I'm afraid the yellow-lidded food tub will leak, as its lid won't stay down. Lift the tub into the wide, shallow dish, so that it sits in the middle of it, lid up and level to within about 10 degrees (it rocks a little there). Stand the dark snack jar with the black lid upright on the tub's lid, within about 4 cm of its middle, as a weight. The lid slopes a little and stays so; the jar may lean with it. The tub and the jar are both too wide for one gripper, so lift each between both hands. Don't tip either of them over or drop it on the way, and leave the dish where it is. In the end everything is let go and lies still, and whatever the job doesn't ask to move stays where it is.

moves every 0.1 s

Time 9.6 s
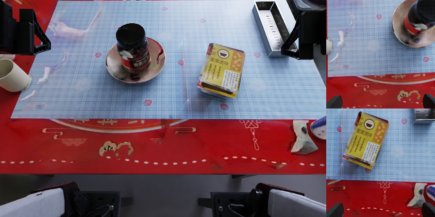C564 R566564310499589545600501501092 L432561313502588548600501495092

R499500501502496502500 L501500501502503499500
R497501502503493503500 L501501502503506497500
R490502506506486506500 L503502505506511495500
R482501510508481508500 L507502508509515493500
R473502514510477510500 L512503511510519492500
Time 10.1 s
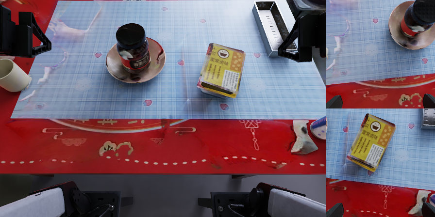C564 R565567313490587548599505512092 L432563316509585551599497487092

R467503517511476511500 L516504513511521491500
R461505520511475512500 L518506516511521491500
R457506521510475512500 L520507518511521490500
R465504515507481510500 L516504512508516492500
R464506515506482510500 L515506514507515492500
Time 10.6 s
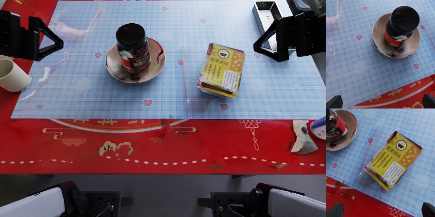C564 R555570321468578553592513537092 L436566322528577557594491466092

R462506519507482510500 L515509518507516492500
R464506516505483509500 L513510516506514493500
R463509516504483509500 L514512516505514492500
R462508519506482509500 L514510517507514492500
R463508517505483509500 L513509517507514493500
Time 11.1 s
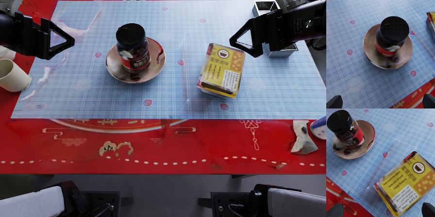C564 R543574331452570552582516555092 L440571329542570558586489451092

R462510516504483509500 L514511517506514492500
R460509517505482509500 L516511518507515492500
R462508516505483509500 L516510516506514492500
R462510516504483509500 L517511516506515492500
R460510517505482510500 L517510518507515492500
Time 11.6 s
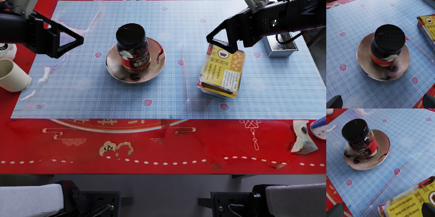C564 R531579340437562547569517570092 L442576337554563556578487439092

R462508515505483509500 L518510517507515492500
R461507515505482509500 L519511517507516491500
R460504518507481510500 L519511517508516491500
R463500518507483509500 L518509516507515492500
R462497519508482510500 L519507516508516492500
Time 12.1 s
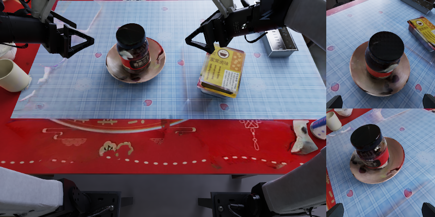C564 R518587349424555536553519583092 L447583345567555550566485427092

R461494520510481510500 L519505519510516491500
R465493518509482510500 L516499519511515492500
R464496516509481510500 L516496520512515492500
R463495518510480511500 L516494522513516492500
R467493514510483510500 L514494518512514492500
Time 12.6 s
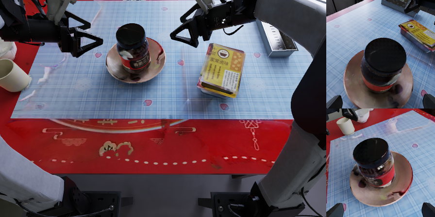C564 R506590358414545524534516593092 L451588352578546542553486416092

R470495511509483510500 L513496516511514492500
R474493510509483509500 L512494514511514492500
R475493510509484509500 L512493515512514493500
R479494506508486508500 L511493512512511494500
R481493503507487508500 L510492510512510494500
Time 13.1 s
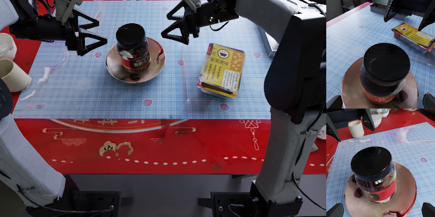C564 R499592363408537513519511598092 L454591356586539533540489409092

R483492502507487508500 L508492509511510494500
R484493502507487508500 L508493509510510494500
R485494501507488508500 L507495509510509494500
R485495501507488508500 L507494509511509494500
R487493500506490507500 L506492508510507495500
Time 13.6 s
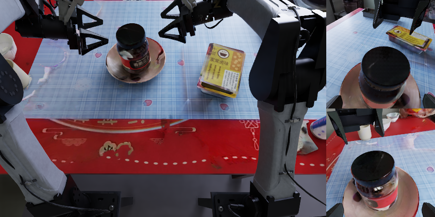C564 R496593365405532504507509599092 L455592358590534527531491405092

R488494500508489508500 L506493508511508494500
R488494499508487509500 L506495507511509493500
R490494499508489508500 L506496508512508494500
R491495500510492507500 L504496508512505496500
R492492498508495506500 L504493506510503497500
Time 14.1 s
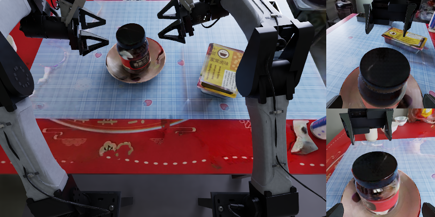C564 R494594366404529497498505600092 L456593359593529521523495403092

R492489497505496505500 L504490505508502497500
R493490497503496505500 L504491505505501496500
R493491497502497504500 L504492505504501496500
R493493498502497504500 L504492505503501496500
R493495497501497504500 L504493505503501496500
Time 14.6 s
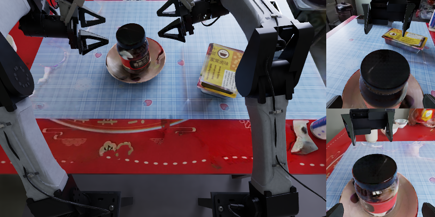C564 R494593366404528496497502600092 L456592359593529521523498403092

R493495497501497504500 L504494505503501496500
R493495497501497504500 L503496505503500496500
R493495497501497504500 L503495505503500497500
R493495497500497504500 L504495504502500496500
R493495497500497504500 L504495502500500496500
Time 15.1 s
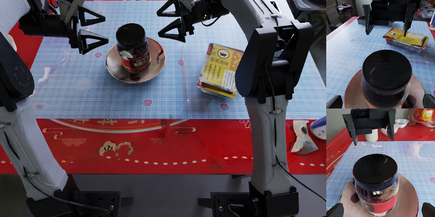C564 R494593366404528496497502600092 L456592360593529521523500403092

R493495498500498504500 L504495502500501496500
R493496498501498504500 L504495501500501496500
R493496496499497504500 L504495503502500496500
R494494494498497503500 L503496505503500497500
R493492496500497504500 L504496503501500496500
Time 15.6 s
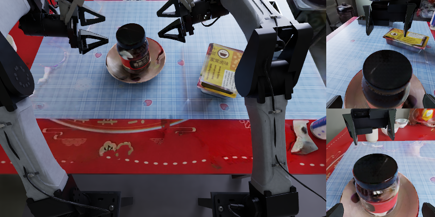C564 R494593366404528496496502600092 L456592360593529522522500403092

R493494498501498504500 L504496501500500496500
R493496497500498504500 L504496501500501496500
R494497495499498504500 L504496501500501496500
R494493494498498503500 L504495502501500496500
R494489494499498504500 L503496504502500496500
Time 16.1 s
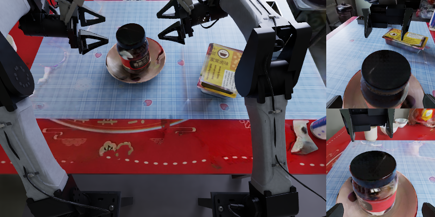C564 R494595366404528496496501600092 L456592359593529521522499403092

R493486495499498504500 L504496503501500496500
R494486495500498504500 L504495502500500496500
R494486494500497504500 L504496501500500496500
R494486494500497504500 L504495501500501496500
R493486496501498504500 L504496501500501496500
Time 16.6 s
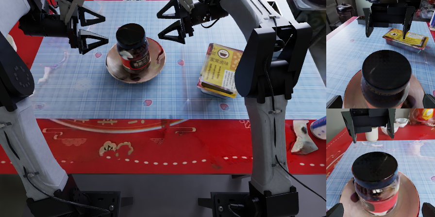C564 R494594366404528496497502600092 L456592359593529521522498403092

R493489497502498504500 L504496503501500496500
R494490495500498504500 L503496505503500497500
R486488488500497503500 L510500501502501496500
R478487482501497504500 L516504496501501496500
R470493479500497503500 L523512494500501496500
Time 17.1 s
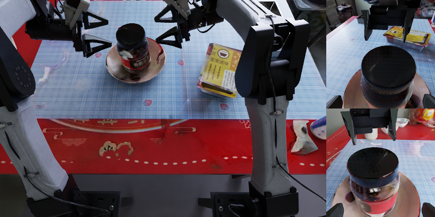C564 R491599365404527496495498600092 L458597360593528521522502402092

R468492478498498503500 L524509494499501496500
R477490483497499502500 L519497494498500496500
R480491487495500501500 L519491496497500496500
R481488491497500501500 L519488498498499496500
R480485492 L520488498498500496500
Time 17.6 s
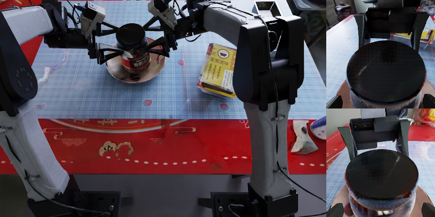C564 R482604362404526495495499600092 L465603360594528522521504402092

R480480490498499501495 L520486496496500496494
R483478492499499502495 L516486497497500496494
R487477493 L513485497497500497500
R489478493499498502500 L510485497497501497500
R490479493499496502500 L510486496498503496500
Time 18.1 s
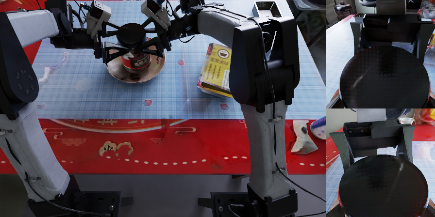C564 R478604361404527495495502600088 L468603360594527522523500403087

R490482493500496502494 L510488496499503496494
R489486494502496503494 L509489498501503497494
R490491495503496504493 L509491499501503497494
R490491495503496504504 L509491499502503497504
R490491495502496504500 L509491499502503497500
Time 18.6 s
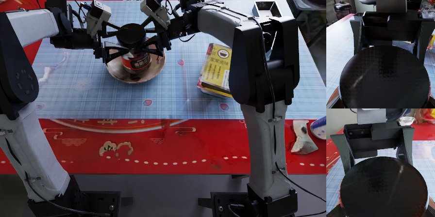C564 R478603361404527495495503600086 L468603360594528522523498403087

R490491494502496503500 L509491498502503497500
R490491494502496503500 L509491498501503497500
R490491495502496503500 L509491497501503497500
R490491495502496503500 L509491498501503497500
R490491495502496503500 L509491498502503497500
R490491495502496503500 L509491498502503497500
R490491495502496503500 L509491498501503497500
R491491495502496503500 L509491498501503497500
R490484495503496504500 L510484498503504496500
R491477495504496505500 L511477499504504495500
R492458495504496505500 L511460499505504495500
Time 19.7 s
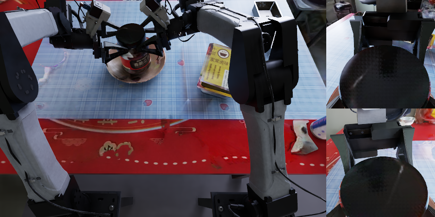C564 R477603361404527494495503600086 L468603360594528522523498403087

R492440495504496505500 L512443499505504495500
R498432485506497505500 L516434489506505495500
R503432475507498506500 L521434478507506496500
R511440463505499505500 L527441466506507495500
R516445458506500504500 L532446461506507494500
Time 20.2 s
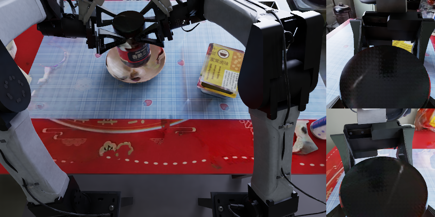C564 R479588356404526495496502600086 L470588355593529521522499402087

R518454457504499504500 L533455458504507494500
R519466455503499504500 L533466456502507494500
R520474454502499504500 L534475454501507494500
R520479454501499504500 L533479454501507494500
R520483454501499504500 L532482454500507494500
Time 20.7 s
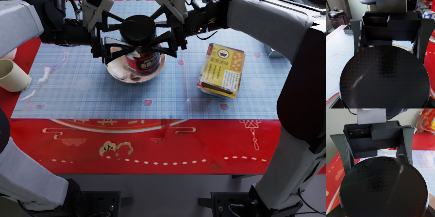C564 R487583341403526498498499600086 L478583341594528520520502402087

R520487453501499504500 L532486453500507494500
R520491454501499504500 L531489454500507495500
R519496455500499504500 L530494454499506495500
R518500456500499504500 L529498455500506495500
R518503457499498504500 L528501456499506496500
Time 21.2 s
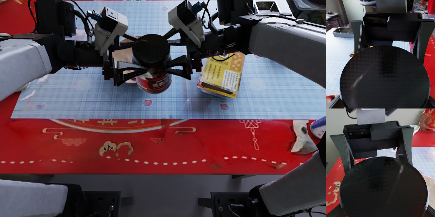C564 R496586326404526501500498600086 L486586326595526518518503402087

R517508458499499504500 L527505458498506496500
R517511459500499504500 L527508459499507496500
R516513460499499504500 L525510460498507497500
R514514463499499504500 L524511463498506497500
R513514466500499505500 L522511467500506497500
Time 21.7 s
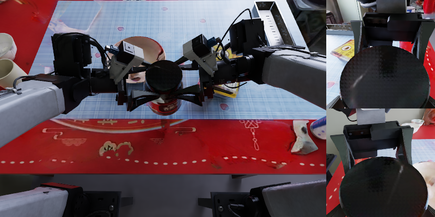C564 R503595314404527503503499600086 L493595313595526516516502401086

R511512470500499505500 L520509470500506497500
R506504478500498505500 L515501478500506497500
R504502481501498505500 L513499482500506497500
R504502483501499504500 L513499484501506497500
R504504482501499504500 L513501483501506497500
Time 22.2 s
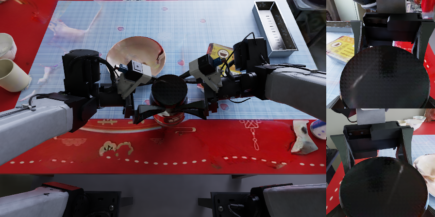C564 R506601308404526504504499600086 L496601308595527515515502401086

R503502484501499504500 L512500485501506497500
R502499486500499504500 L511496487500506497500
R501499489500499504500 L510496490500506496500
R500500490500499504500 L509498491500506496500
R500503490499499504500 L509500491499506497500
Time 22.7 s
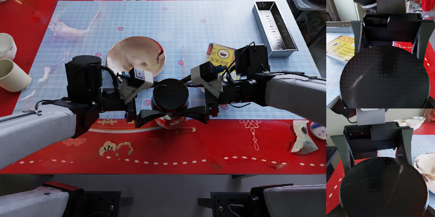C564 R506603307403525505504497600086 L497603307595526515515504401086

R500505490498499504500 L509502491498506497500
R499504490498498503500 L509502491498506497500
R499503490497498503500 L508500491497506497500
R499501490497498504500 L508498491497506497500
R499500490497498504500 L508497491498506497500
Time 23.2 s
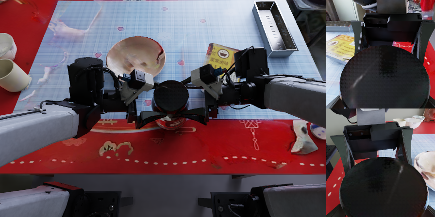C564 R507605307403526505505497600086 L497605307595526515514504401086

R499499490497498504500 L508496491498505497500
R498499490498498504500 L508496491498505497500
R498499490498498504500 L508496491498505497500
R499498490497498504500 L508496491498506498500
R499498490497498503500 L508495491498506498500
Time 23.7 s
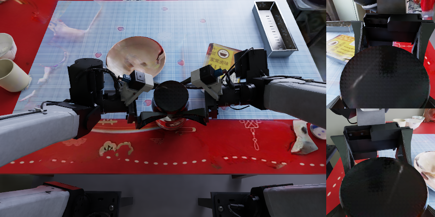C564 R507605307403525505505497600086 L497605306596526515514504401086

R499498490497498503500 L508495491498506497500
R498497491498498504500 L508494492499505497500
R498497492498498504500 L508494492499505497500
R498499491498498504500 L508496492499505497500
R498502491498498504500 L508499492499506497500
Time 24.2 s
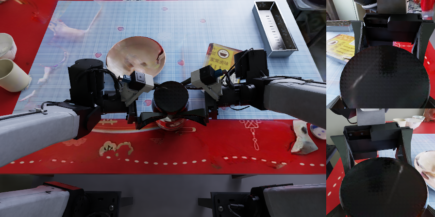C564 R507606307403525506505496600086 L497606306596526515514504401086

R498503491497498503500 L508500492498506497500
R498504490497497503500 L508501491497506497500
R502507493495499501514 L503502496496503499514
R506510496494501500507 L498505500495500500506
R508509497495502500500 L496504500496500500500
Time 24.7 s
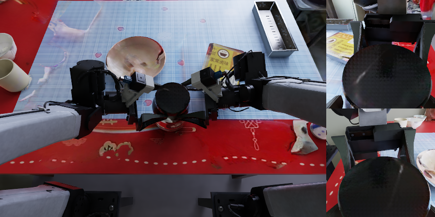C564 R507607306403525504504499600092 L497607306596526514514502401091

R511506499497502499500 L494501500
R516505499497502499500 L489499500
R521506500 L484498499
R531504501503502500500 L474493499503502498500
R539500502506501500500 L467487497506503497500
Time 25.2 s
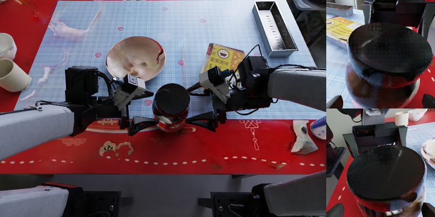C564 R513608303403526501505516599092 L490612304594531513518487402091

R541495511514504496500 L470475510514508500500
R540493519522506491500 L475466523522512502500
R540493520517507488500 L485468540530514503500
R542493519510507488500 L492479546530513503500
R543494520507507488500 L496486545524511504500
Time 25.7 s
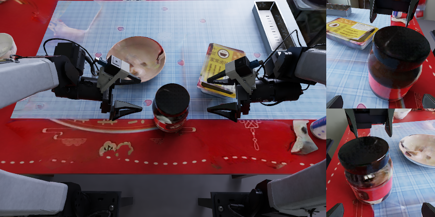C564 R529604311406532514515501599092 L482605313593536505507495400091

R533499514505505491500 L496490534517507503500
R532503513502505491494 L504494534514506504494
R534503514500505492494 L512496537510505504494
R540501518501506491493 L518498542507505505493
R531503512500505493495 L516498530504504504495
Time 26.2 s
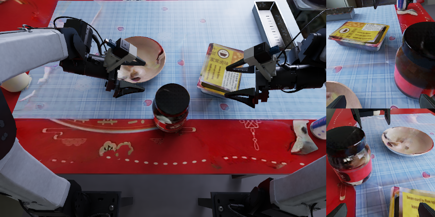C564 R541602319411540522521494598083 L484604327591541503499509400083

R529505511500505493492 L520500528503503503493
R529506511498505494495 L525500530503503503495
R533506514498506494500 L532501534502503503500
R526506509498505495500 L524501525500502503500
R525508509498505495495 L525502524500501503495
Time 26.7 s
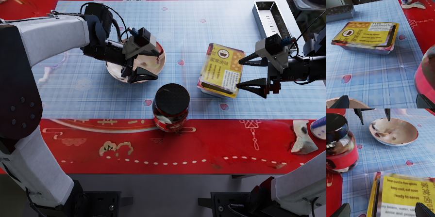C564 R550602326415545527525490596076 L494606337589546500494513401076

R526509510498505495495 L529503526501501503495
R530511513498506495500 L536505529501502503500
R525510509498505496500 L528504521
R524512509498505495495 L527505521500501502495
R525514512498506495495 L530505523501502503495
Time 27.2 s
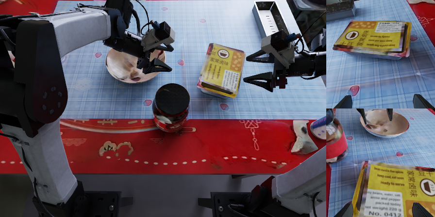C564 R558604331418549531528486595069 L505608345586550498490514402069

R528516514497507495500 L538507526502503503500
R523514509495507496500 L530506518500502502500
R523516508495507496500 L529509516500502503500
R523518509496507496500 L528508517500502503500
R524520510496508496500 L529508518501502503500
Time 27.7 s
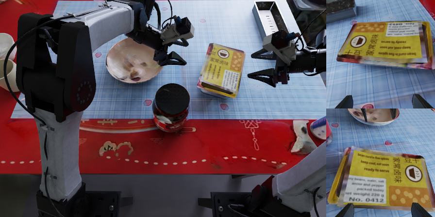C564 R564609338423553536531482593068 L518612352584554496485516402068

R521519507495508497500 L527509513501502503500
R518515504495507498500 L522507511
R516514503495507498500 L517506509501501502500
R516514502495507497500 L514506508501502502500
R514514500495507497500 L513506506501502502500
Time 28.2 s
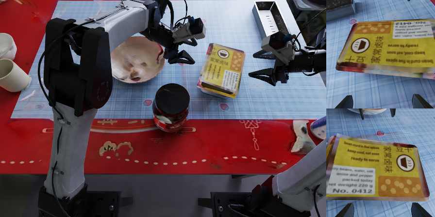C564 R568613342427556540534479592068 L524615356581558495482516403068

R513515498495507498500 L513506506502503502500
R511516496494507499500 L512505504502503502500
R509517494493507499500 L512505505502503501500
R509518494493507499500 L512505505502503501500
R508515492493506500500 L510504504502503500500
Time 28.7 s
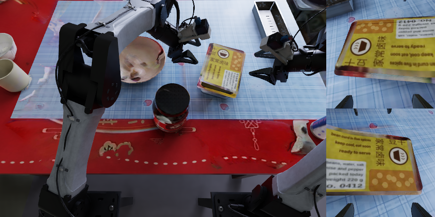C564 R570615344431558543537477590068 L527616357579561493480516403068

R507512491493505501500 L507503502
R506511490493505501500 L506502501
R505510490494504501500 L505501501
R506510490494504501500 L505501501
R506510491494504501500 L505501501
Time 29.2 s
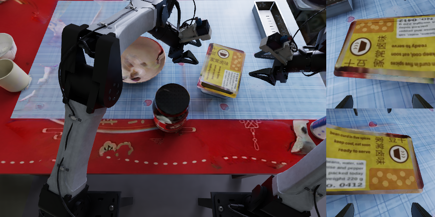C564 R570616344432559543538478590068 L528617357579561493479517404068

R506509491495504501500 L505501501
R505509491495504501500 L505501500
R505509491495504501500 L503500500
R505509490494504501500 L502499500
R506509491494504501500 L501498500
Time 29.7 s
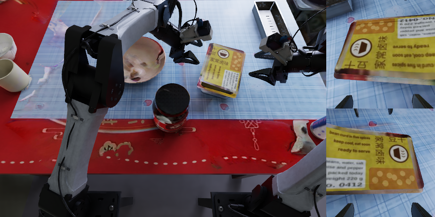C564 R570616344432559543538478590068 L529617358579561493478518404068

R506508491495504501500 L501498500
R506508491495504501500
R505508491495504501500
R505508491495503501500
R505508490495503501500
R506508491495503501500
R506508491495503501500
R506508491495503501500
R505508491495503501500
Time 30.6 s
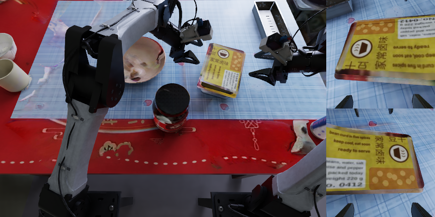C564 R570616344432559543538478590068 L529617358579561493478518404068

R505508492496503501500
R506508492496503501500
R506508491495503501500
R505508491495503501500
R505508492496503501500
R506508492496503501500
R502522487494503502500 L501504496
R499536483493502502500 L502509493501500500500
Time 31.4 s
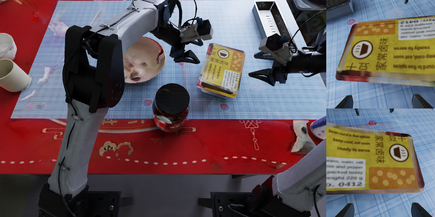C564 R570618344432559544538478590068 L529618358580560493478519404068

R498535482492502503500 L501510491
R496538485492502503500 L501516487
R494538490495502501500 L503516489
R488535491494503501500 L506518487
R482531490492503503500 L509515486499499501500
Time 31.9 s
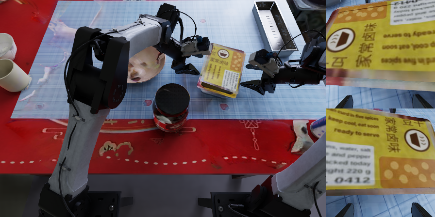C564 R567629343432559543537477590068 L532630354580560492476519405068

R481514496493503503500 L515505487499500500500
R482503500494503504500 L518500487498501500500
R485500498494502505500 L517497487498502499500
R482498495496500506500 L520495484499504497500
R484492495498499506500 L521489484500504497500
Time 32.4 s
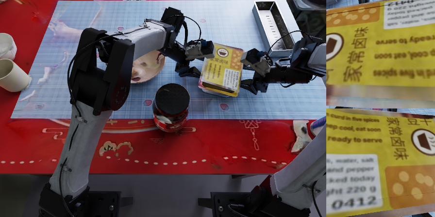C564 R564631345433561543539480590068 L534631353579560492477518404068

R485487495499498506500 L520484484500505496500
R485478495500498506500 L519468484500505496500
R486468497501498506500 L520452485500505496500
R487455500503498505500 L521439488502505494500
R489445503505498505500 L522431491505505492500
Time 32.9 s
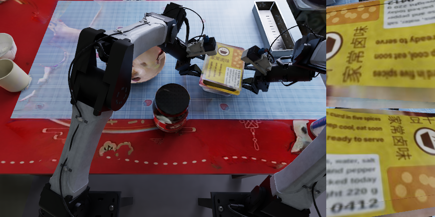C564 R563627344432562540539485591068 L534627352577562490476513404068

R488442502506498505500 L522429490505505492500
R488442502506498505500 L521426488505505492500
R488454502506498505500 L520436488505505492500
R488466502506498505500 L520448487506505492500
R487476500505498506500 L519457485505505492500
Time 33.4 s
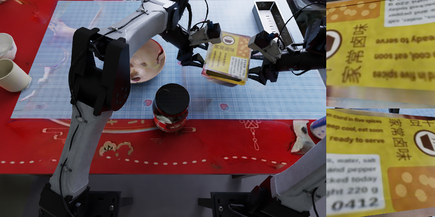C564 R563617345433562541539483590068 L535617353578562490476514404068

R486479499504498506500 L519460484504505492500
R486478499504498506500 L519460484504505493500
R486479499504498506500 L519460484504505493500
R486479499504498506500 L519460484504505492500
R486479499504498506500 L519460484504505492500
R479480500504497506500 L511464485504503493500
R472482502504495506500 L503468486504502493500
R457482503503494506500 L488470487503501493500
R447481503503494507500 L478471488502501493500
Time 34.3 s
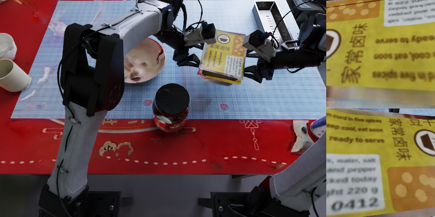C564 R558617347433562540535480591068 L529618354578562494480516403068

R450481500502495508500 L481472488502502493500
R450480497499497509500 L482470488502503492500
R450480496499498508500 L481468487503504492500
R445479497498497508500 L476467488503504492500
R457480494497498508500 L488467486503505491500
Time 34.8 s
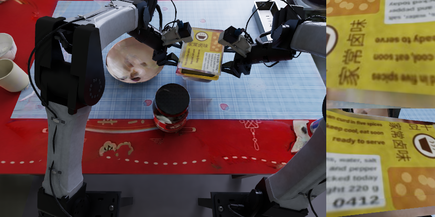C564 R542615351431561538530478593068 L513618357577563497485514402068

R458479494498498508500 L489465487503505491500
R456478495499498507500 L486465487503505491500
R447476497499497507500 L477463489503504491500
R459477495499498507500 L489463488504504491500
R460478495499499507500 L491463489505504491500
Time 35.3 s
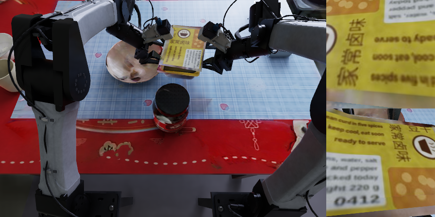C564 R528614353429561536529478593068 L499617358577563499487514402068

R458477496499498506500 L487463489504504491500
R448476497499497506500 L478462491504503491500
R460477497500498506500 L490463493505504491500
R461477500501498505500 L492462497508504490500
R459478502501498505500 L489463499508503491500
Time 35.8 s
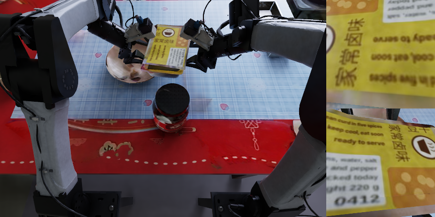C564 R515612353428560534527479594068 L486616358577564499489512401068

R450479504501497505500 L480465500507502491500
R460482503501497505500 L490467500506503490500
R461492503499498505500 L492476500506503491500
R460501502497498505500 L490486500505502491500
R452507503497497504500 L482494500503501491500
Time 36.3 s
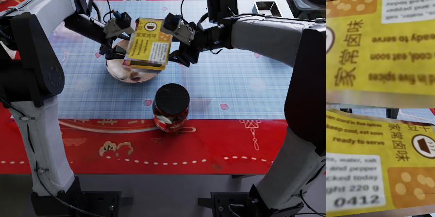C564 R501610356426558534524476594068 L471613359577563503491516402068

R461504500497497504500 L492494499502502491500
R465506500497497504500 L496498500502501491500
R468508500498497504500 L500499501503501491500
R466510501498497504500 L498500501502500492500
R470507498498497503500 L502500499501501492500
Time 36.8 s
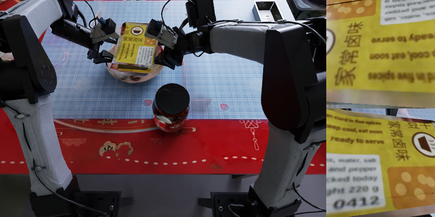C564 R490616358425558532522477595068 L461618360577563506494517402068

R476507497498496503500 L507501498501500492500
R479506496498496504500 L511500498501500492500
R480507496498495504500 L512500496500500491500
R480506494498495504500 L512499494498500491500
R480503494499495504500 L512500493498500491500
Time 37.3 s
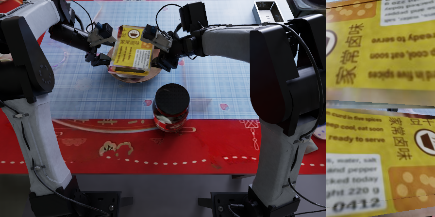C564 R487621359425559530521477595068 L458621361577563508495519402068

R482500493499495504500 L514499494498500491500
R484500493499495504500 L516500493498500491500
R485500494499496504500 L517500494498501492500
R485502494499496504500 L517501493497501492500
R485499493499496504500 L517499494498501492500
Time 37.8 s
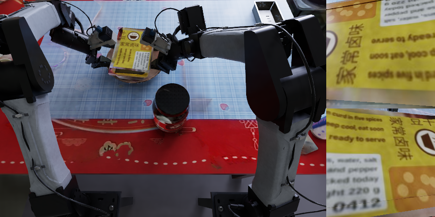C564 R487623360425559530521478595068 L457623362577563509495520402068

R485498492499496504500 L517498493497501492500
R485497492499496504500 L517497492497501492500
R486497492499496504500 L517497493497501492500
R486497492499496504500 L518497493497501492500
R486497491499496504500 L518497493497501492500
R486497491499496504500 L518497493497501492500
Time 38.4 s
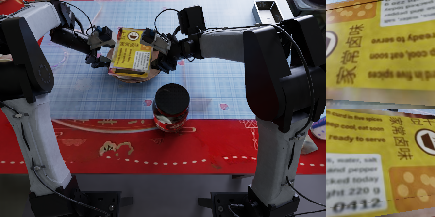C564 R487623360425559530521477595068 L457623362577563509496520402068

R486497491499496504500 L518497492497501492500
R486497491498496504500 L518497492497501492500
R490498490498496504500 L522498491497501492500
R495498490498496504500 L526499489496501492500
R495498489498496504500 L527499488496501492500
R494499488498495504500 L526499487496502494500
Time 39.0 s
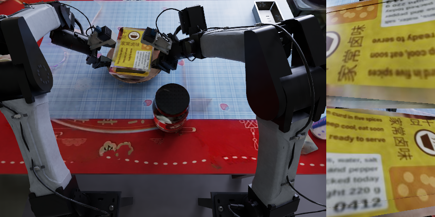C564 R487623360425559531521477595068 L458623362579560511498521402068

R506502489495499501500 L510500490496501497500
R518504490493502498500 L495500493497499500500
R517504490493502498500 L496500494
R525496493496503498500 L487495497
R532491495497503499500 L480489498
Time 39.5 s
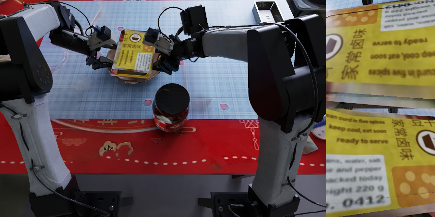C564 R489623358425561527520483596068 L457622361580560509498517401068

R537480494 L471480503
R543472495 L465475506504500501500
R535468496502501501500 L474474504502498497500
R524466496503499504500 L486477501500496493500
R520460491502498506500 L501468490498495491500
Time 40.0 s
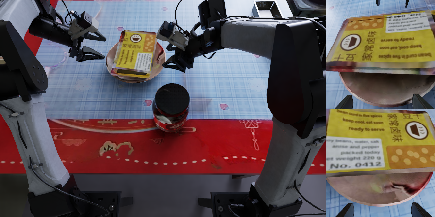C564 R500618355425562523521489597068 L449612361582556510501515401068

R522452488502498507500 L511455481497495490500
R525443486504498508500 L520448467496494491500
R527438485505499509500 L526439459498494493500
R523447484505499508505 L528446458500495494504
R520457483505499507505 L530460459499496495500
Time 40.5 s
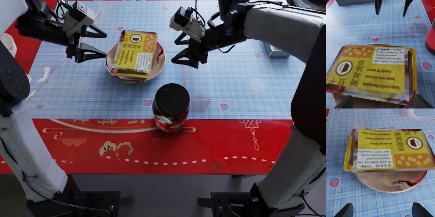C564 R506603348419556520519492598071 L456597349586549513508512401070

R518466481503499506500 L529476460496496495500
R519473478502499505505 L528485458494496495505
R519479475501499505505 L527488457494496495505
R518482473500499505500 L528488457495497496500
R517485471500500505500 L527490457495497496505
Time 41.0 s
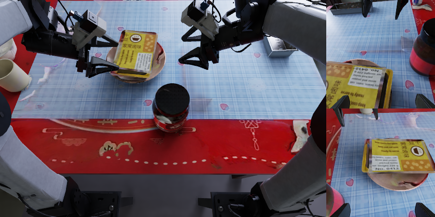C564 R511594340415550517516493598077 L467594335588545514510511401077

R517486470500500505500 L527493456495497496505
R517487468500500504500 L526496455494496496500
R517490466500500505510 L526498455493496496506
R517493463500499505510 L525500454492496495506
R516495461500499505500 L524502454491496495500
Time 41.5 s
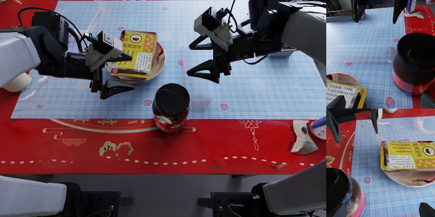C564 R515591328413546514515497599086 L478594319590541516512511401085

R515497460501499506506 L520502457490495495506
R514499460501499506506 L516501463490495496506
R513500464501499506500 L512501469490496496500
R511500470502500505500 L509502475491496497500
R509500477502500504500 L507503479493497498500
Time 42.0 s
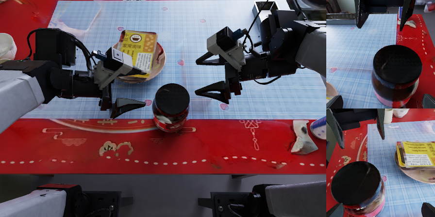C564 R518592315410541511512499599092 L485593309591538516515506401091

R507501480501500504500 L504503483494497498500
R507502483501500504500 L502503487495497498500
R506503484500501504500 L501503489496497499500
R506503485500501503500 L501503489496498499500
R506502485500501503500 L501503489497498499500
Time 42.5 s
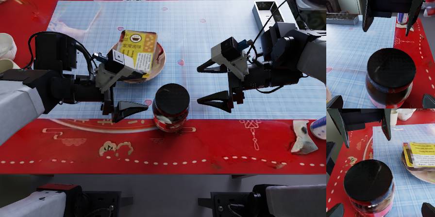C564 R519593310408538509510500600092 L486593307592537516517502401091

R506502486500501503500 L500503489498498499500
R506502486500501503500 L500503489498498498500
R506502488500501503500 L500503490
R505501491 L500503490
R505500494 L500503491
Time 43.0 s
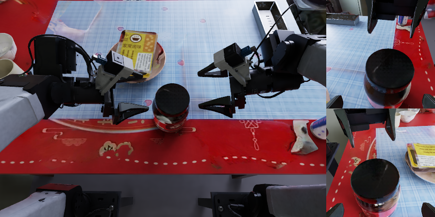C564 R519594307407535508508500600092 L486593306592536517518500402091

R505500494 L500503492
R505501494499503501500 L500503492
R505501494499503501500 L500503491
R505501494498503501500 L500503491
R505500495499503501500 L500503491
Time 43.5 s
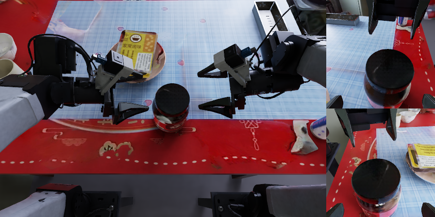C564 R519594307407535508508500600092 L486593306592535517519500402091

R505500495499503501500 L500504491
R505500495499503501500 L500504492
R505500495499503500500 L500502494
R505500495499503500500 L500502495
R504500496 L500502495
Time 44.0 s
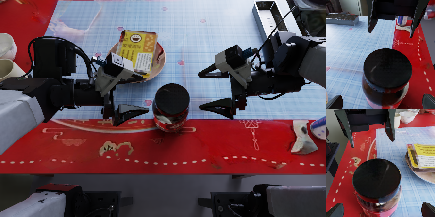C564 R519593307407535509509499600092 L486593305592535517519500402091

R504501497 L500502495
R504501497 L500502495
R503501497 L500502496
R503501497 L500502497
R503501497 L500501498
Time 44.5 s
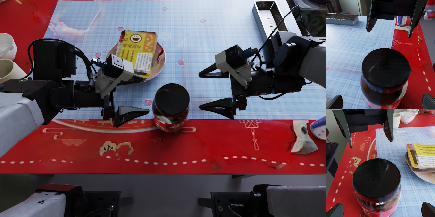C564 R519593307407535509509499600092 L486593304592535517519500402091

R503501497 L500501498
R503501497 L500501499
R503501497
R503501497
R502501498 L499502499
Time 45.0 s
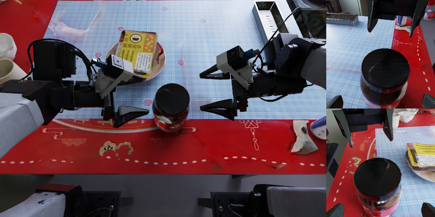C564 R520593306407535510510500599092 L486593304592535517519499402091

L499502499
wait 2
R496509496 L504515497498500501500
R491518493500499500500 L508529496496501501500
R484525492 L516536495495500501500
R479526493496498501500 L518536498494499502500
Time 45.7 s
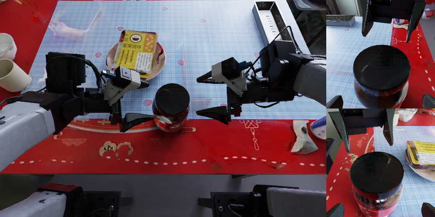C564 R518600306407535512510494599092 L490600302593533516515503401091

R481519493493499501500 L515529499492497503500
R482512494492500500500 L514523502491496503500
R482508496493501500500 L514517504493496503500
R482506497494501499500 L513515505493496503500
R487506497492501499500 L508514504494496503500
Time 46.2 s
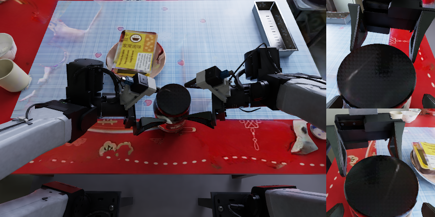C564 R511604305406533510509495599092 L497605302593534515515501401091

R490506498493501498495 L507511504494496503495
R492505499495501498495 L506509504495497503495
R491504499496501498500 L507508504496497502500
R491503500498501498500 L509506504496499502500
R492503499 L507506502496499502500
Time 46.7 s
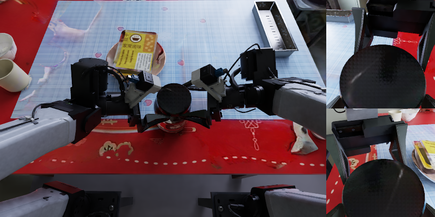C564 R509604305406533511512500599087 L498605304592535518519501402087

R494503500499499499500 L506505499498501500500
R495504501 L506504497499503499500
R495504500499498499494 L505502495498503499494
R495504500499498499494 L504501495498503499494
R495503500499498499494 L504501495498503499494
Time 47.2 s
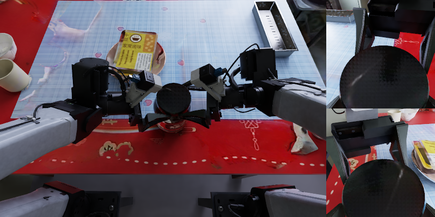C564 R508604305406533511512500599087 L499605305592535519519502402087

R495504500499498499504 L504501495498503499504
R495504500 L504501495498503499500
R495504500 L504501495498503499500
R495504500 L504501495498503499500
R495504500 L504501496498503499500
R496503500 L504501496498503499500
R496503500 L504501496498503499500
R495497501501497500500 L505492496500503498500
R494491502502497501500 L506484498501504498500
R494482502502497501500 L505474497501504498500
R494473502502497501500 L505465498502503497500
R490459506505497502500 L501451502505503496500
R486446512509496502500 L498439508507502496500
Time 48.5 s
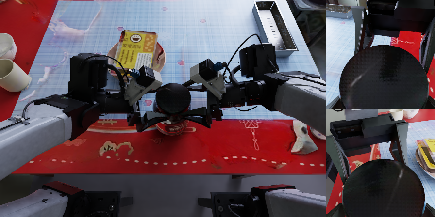C564 R508600304407535508511507599087 L498601304591539517520495402086

R480435520510496502500 L492430516509503495500
R475432525510496502500 L487428521509503495500
R472435531509497502500 L484432526508503494500
R469441534507497502500 L482438530506503494500
R470454536505497501500 L484451531504504495500
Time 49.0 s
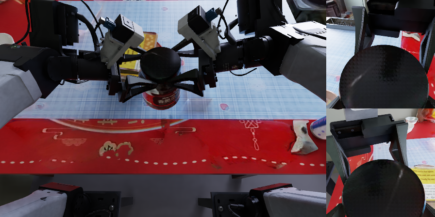C564 R499578315406534508509503600087 L490580315590538520522500402086

R471463535504497501500 L485460530503504495500
R474469531505497501500 L488466527504504495500
R473473533506497501500 L488471528504504495500
R472476535506497501500 L488473530505504495500
R473479534507496501500 L489476530505504495500
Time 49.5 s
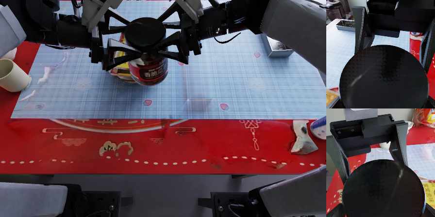C564 R492571330406534507509504600087 L482572329590538521523498403086

R472484534506496502500 L489481530505504495500
R471488536507496502500 L488485532505504495500
R472490533507496502500 L489487530506504495500
R472495533507496502500 L490492530506504495500
R471498533507496502500 L491495531506504495500
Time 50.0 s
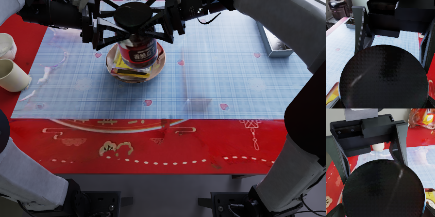C564 R484572344406534506508504600087 L475573344590538521524498403086

R472500531507496502500 L492496528505504495500
R473505528507496502500 L493500526505504495500
R474506524507496502500 L495500522506503495500
R476505521508495502500 L497499519506503495500
R478504515508495502500 L499499513505503495500
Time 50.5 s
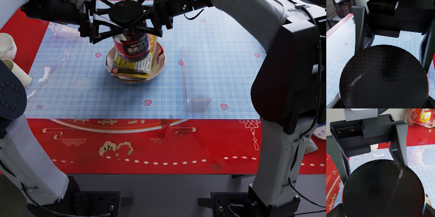C564 R478579356406534505507505600087 L469580355590538522525497403086

R481503511508496502500 L503497510506504495500
R483502508508496502500 L504495506506504495500
R484500507508496502500 L505493505506504495500
R485499505508496502500 L506492503506504495500
R486499503508496502500 L507493501506504495500
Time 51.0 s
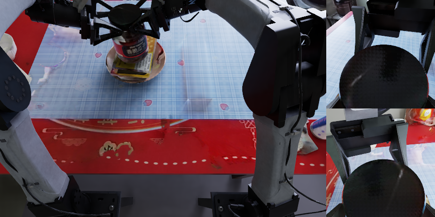C564 R477583358406534504507505600087 L467584357590538522525497403086

R487501502508496502500 L508494500506504495500
R487504501507496502500 L508497499504504495500
R487506499505496502500 L509500497503504495500
R488507497504496501500 L509500495501504494500
R488505497503496501500 L509498494500504494500
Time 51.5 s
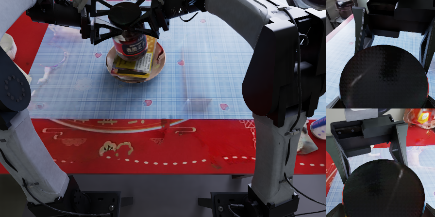C564 R477583360406533506507501600087 L467584359590537523525501403086

R488505497503496501500 L509498494500504495500
R488505497503496501500 L509498495501504495500
R488505497503496501500 L509498495501504495500
R488505497503496501500 L509498495500504495500
R488505497503496501500 L509498494500504495500
R488505497503496501500 L509498495501504495500
R495506498500497500514 L498501501502501497514
R502508500497497500506 L486504507504499499506
R504508500498497500500 L485504506503499500500
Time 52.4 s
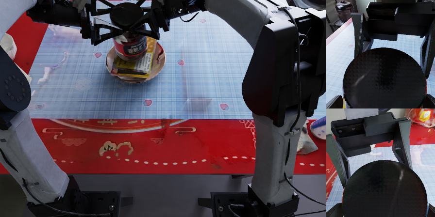C564 R477583359406534504506503600092 L468584358591534522523502403090

R505506502 L482507506502498502500
R510506503 L477504505503498502500
R514505502 L471500505504498502500
R524503501 L461497503506498503500
R532501501 L453496502507498503500
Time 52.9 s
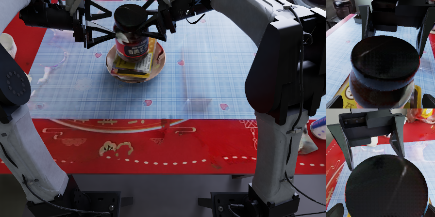C564 R482585357406535502505507600092 L461585356592534521524495403090

R538496499504504502500 L451495499509493504500
R539490499507510502500 L453494496511488505500
R537486487504512501500 L461492484507486504500
R532478482502512500500 L469483475502486503500
R527478483501511499500 L475479476501488503500
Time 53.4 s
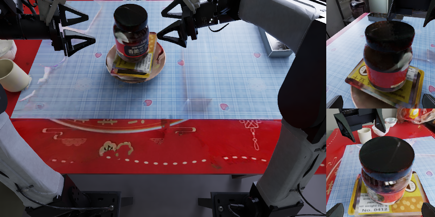C564 R497583354406532514515503599092 L448584352588533535536503407090

R523485487500510499500 L478483480500489503500
R517493493499508499500 L481491486500491503500
R515496495499507499500 L483494488499492502500
R513496496500507498500 L484494489499493503500
R513494496501506498500 L485493489500494503500
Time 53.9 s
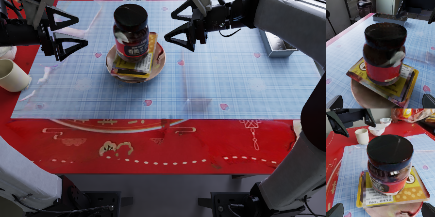C564 R502582350408533520523505597092 L444582347585533541543501410090

R512491496502506499500 L485492490502494504500
R512492496502505499500 L486493490502494504500
R512493496501505499500 L486493490501494504500
R512494496501505499500 L486493490501494504500
R509494498501504499500 L487494493501495504500
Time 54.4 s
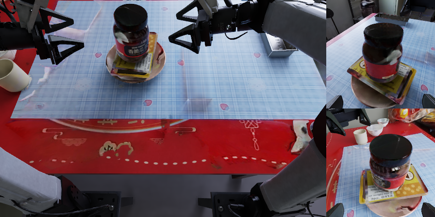C564 R505580347408533523526505596092 L443581344584533544546502411090

R507494500502504498500 L488495495501496504500
R505495501502503498500 L489497497501496504500
R505496501502503498500 L489497497501497504500
R505496501502502499500 L489496497501497504500
R505496501502502499500 L489496497501497504500
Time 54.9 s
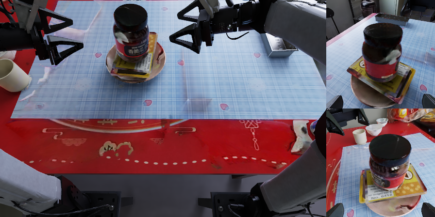C564 R505580347409533524527504596092 L443581343584533544546501411090

R505496501502502499500 L489496499502497504500
R505496501502502499500 L489496499502497504500
R505496501502502499500 L489496499502497504500
R505496501502502499500 L489496498502497504500
R504496500 L489496498502497504500
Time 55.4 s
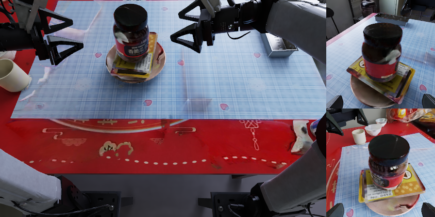C564 R506580347409533525528504596092 L443581343584533544546501411090

R502497500 L489496498502497504500
L489496498502497504500
L489496498502497504500
L491496499502497504500
L495496499502498504500
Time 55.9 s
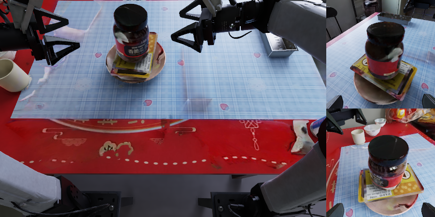C564 R506579347409533526528503596092 L440580343582534546548503412090

L498498499501499503500
L498501500
L498502500
L498502500
L498502500
L498502500
L498502500
L498502500
L498501500
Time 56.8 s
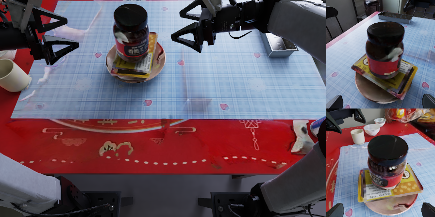C564 R506579347409533526529503596092 L440579343581535547549504413090

L499501500
hold
hold
hold
hold
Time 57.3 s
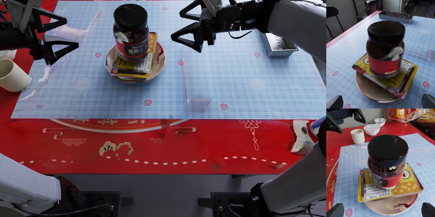C564 R506579347409533526529503596092 L440580343581535547549504413090

hold
hold
hold
hold
hold
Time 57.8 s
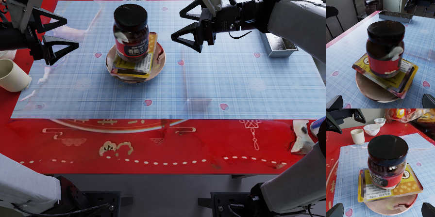C564 R506579347409533526529503596092 L440580343581535547549504413090

hold
hold
hold
hold
hold
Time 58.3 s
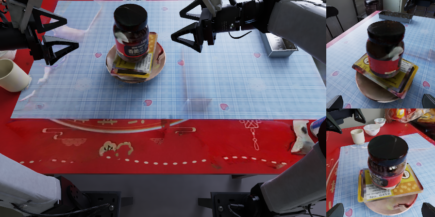C564 R506579347409533526529503596092 L440580343581535547549504413091

done
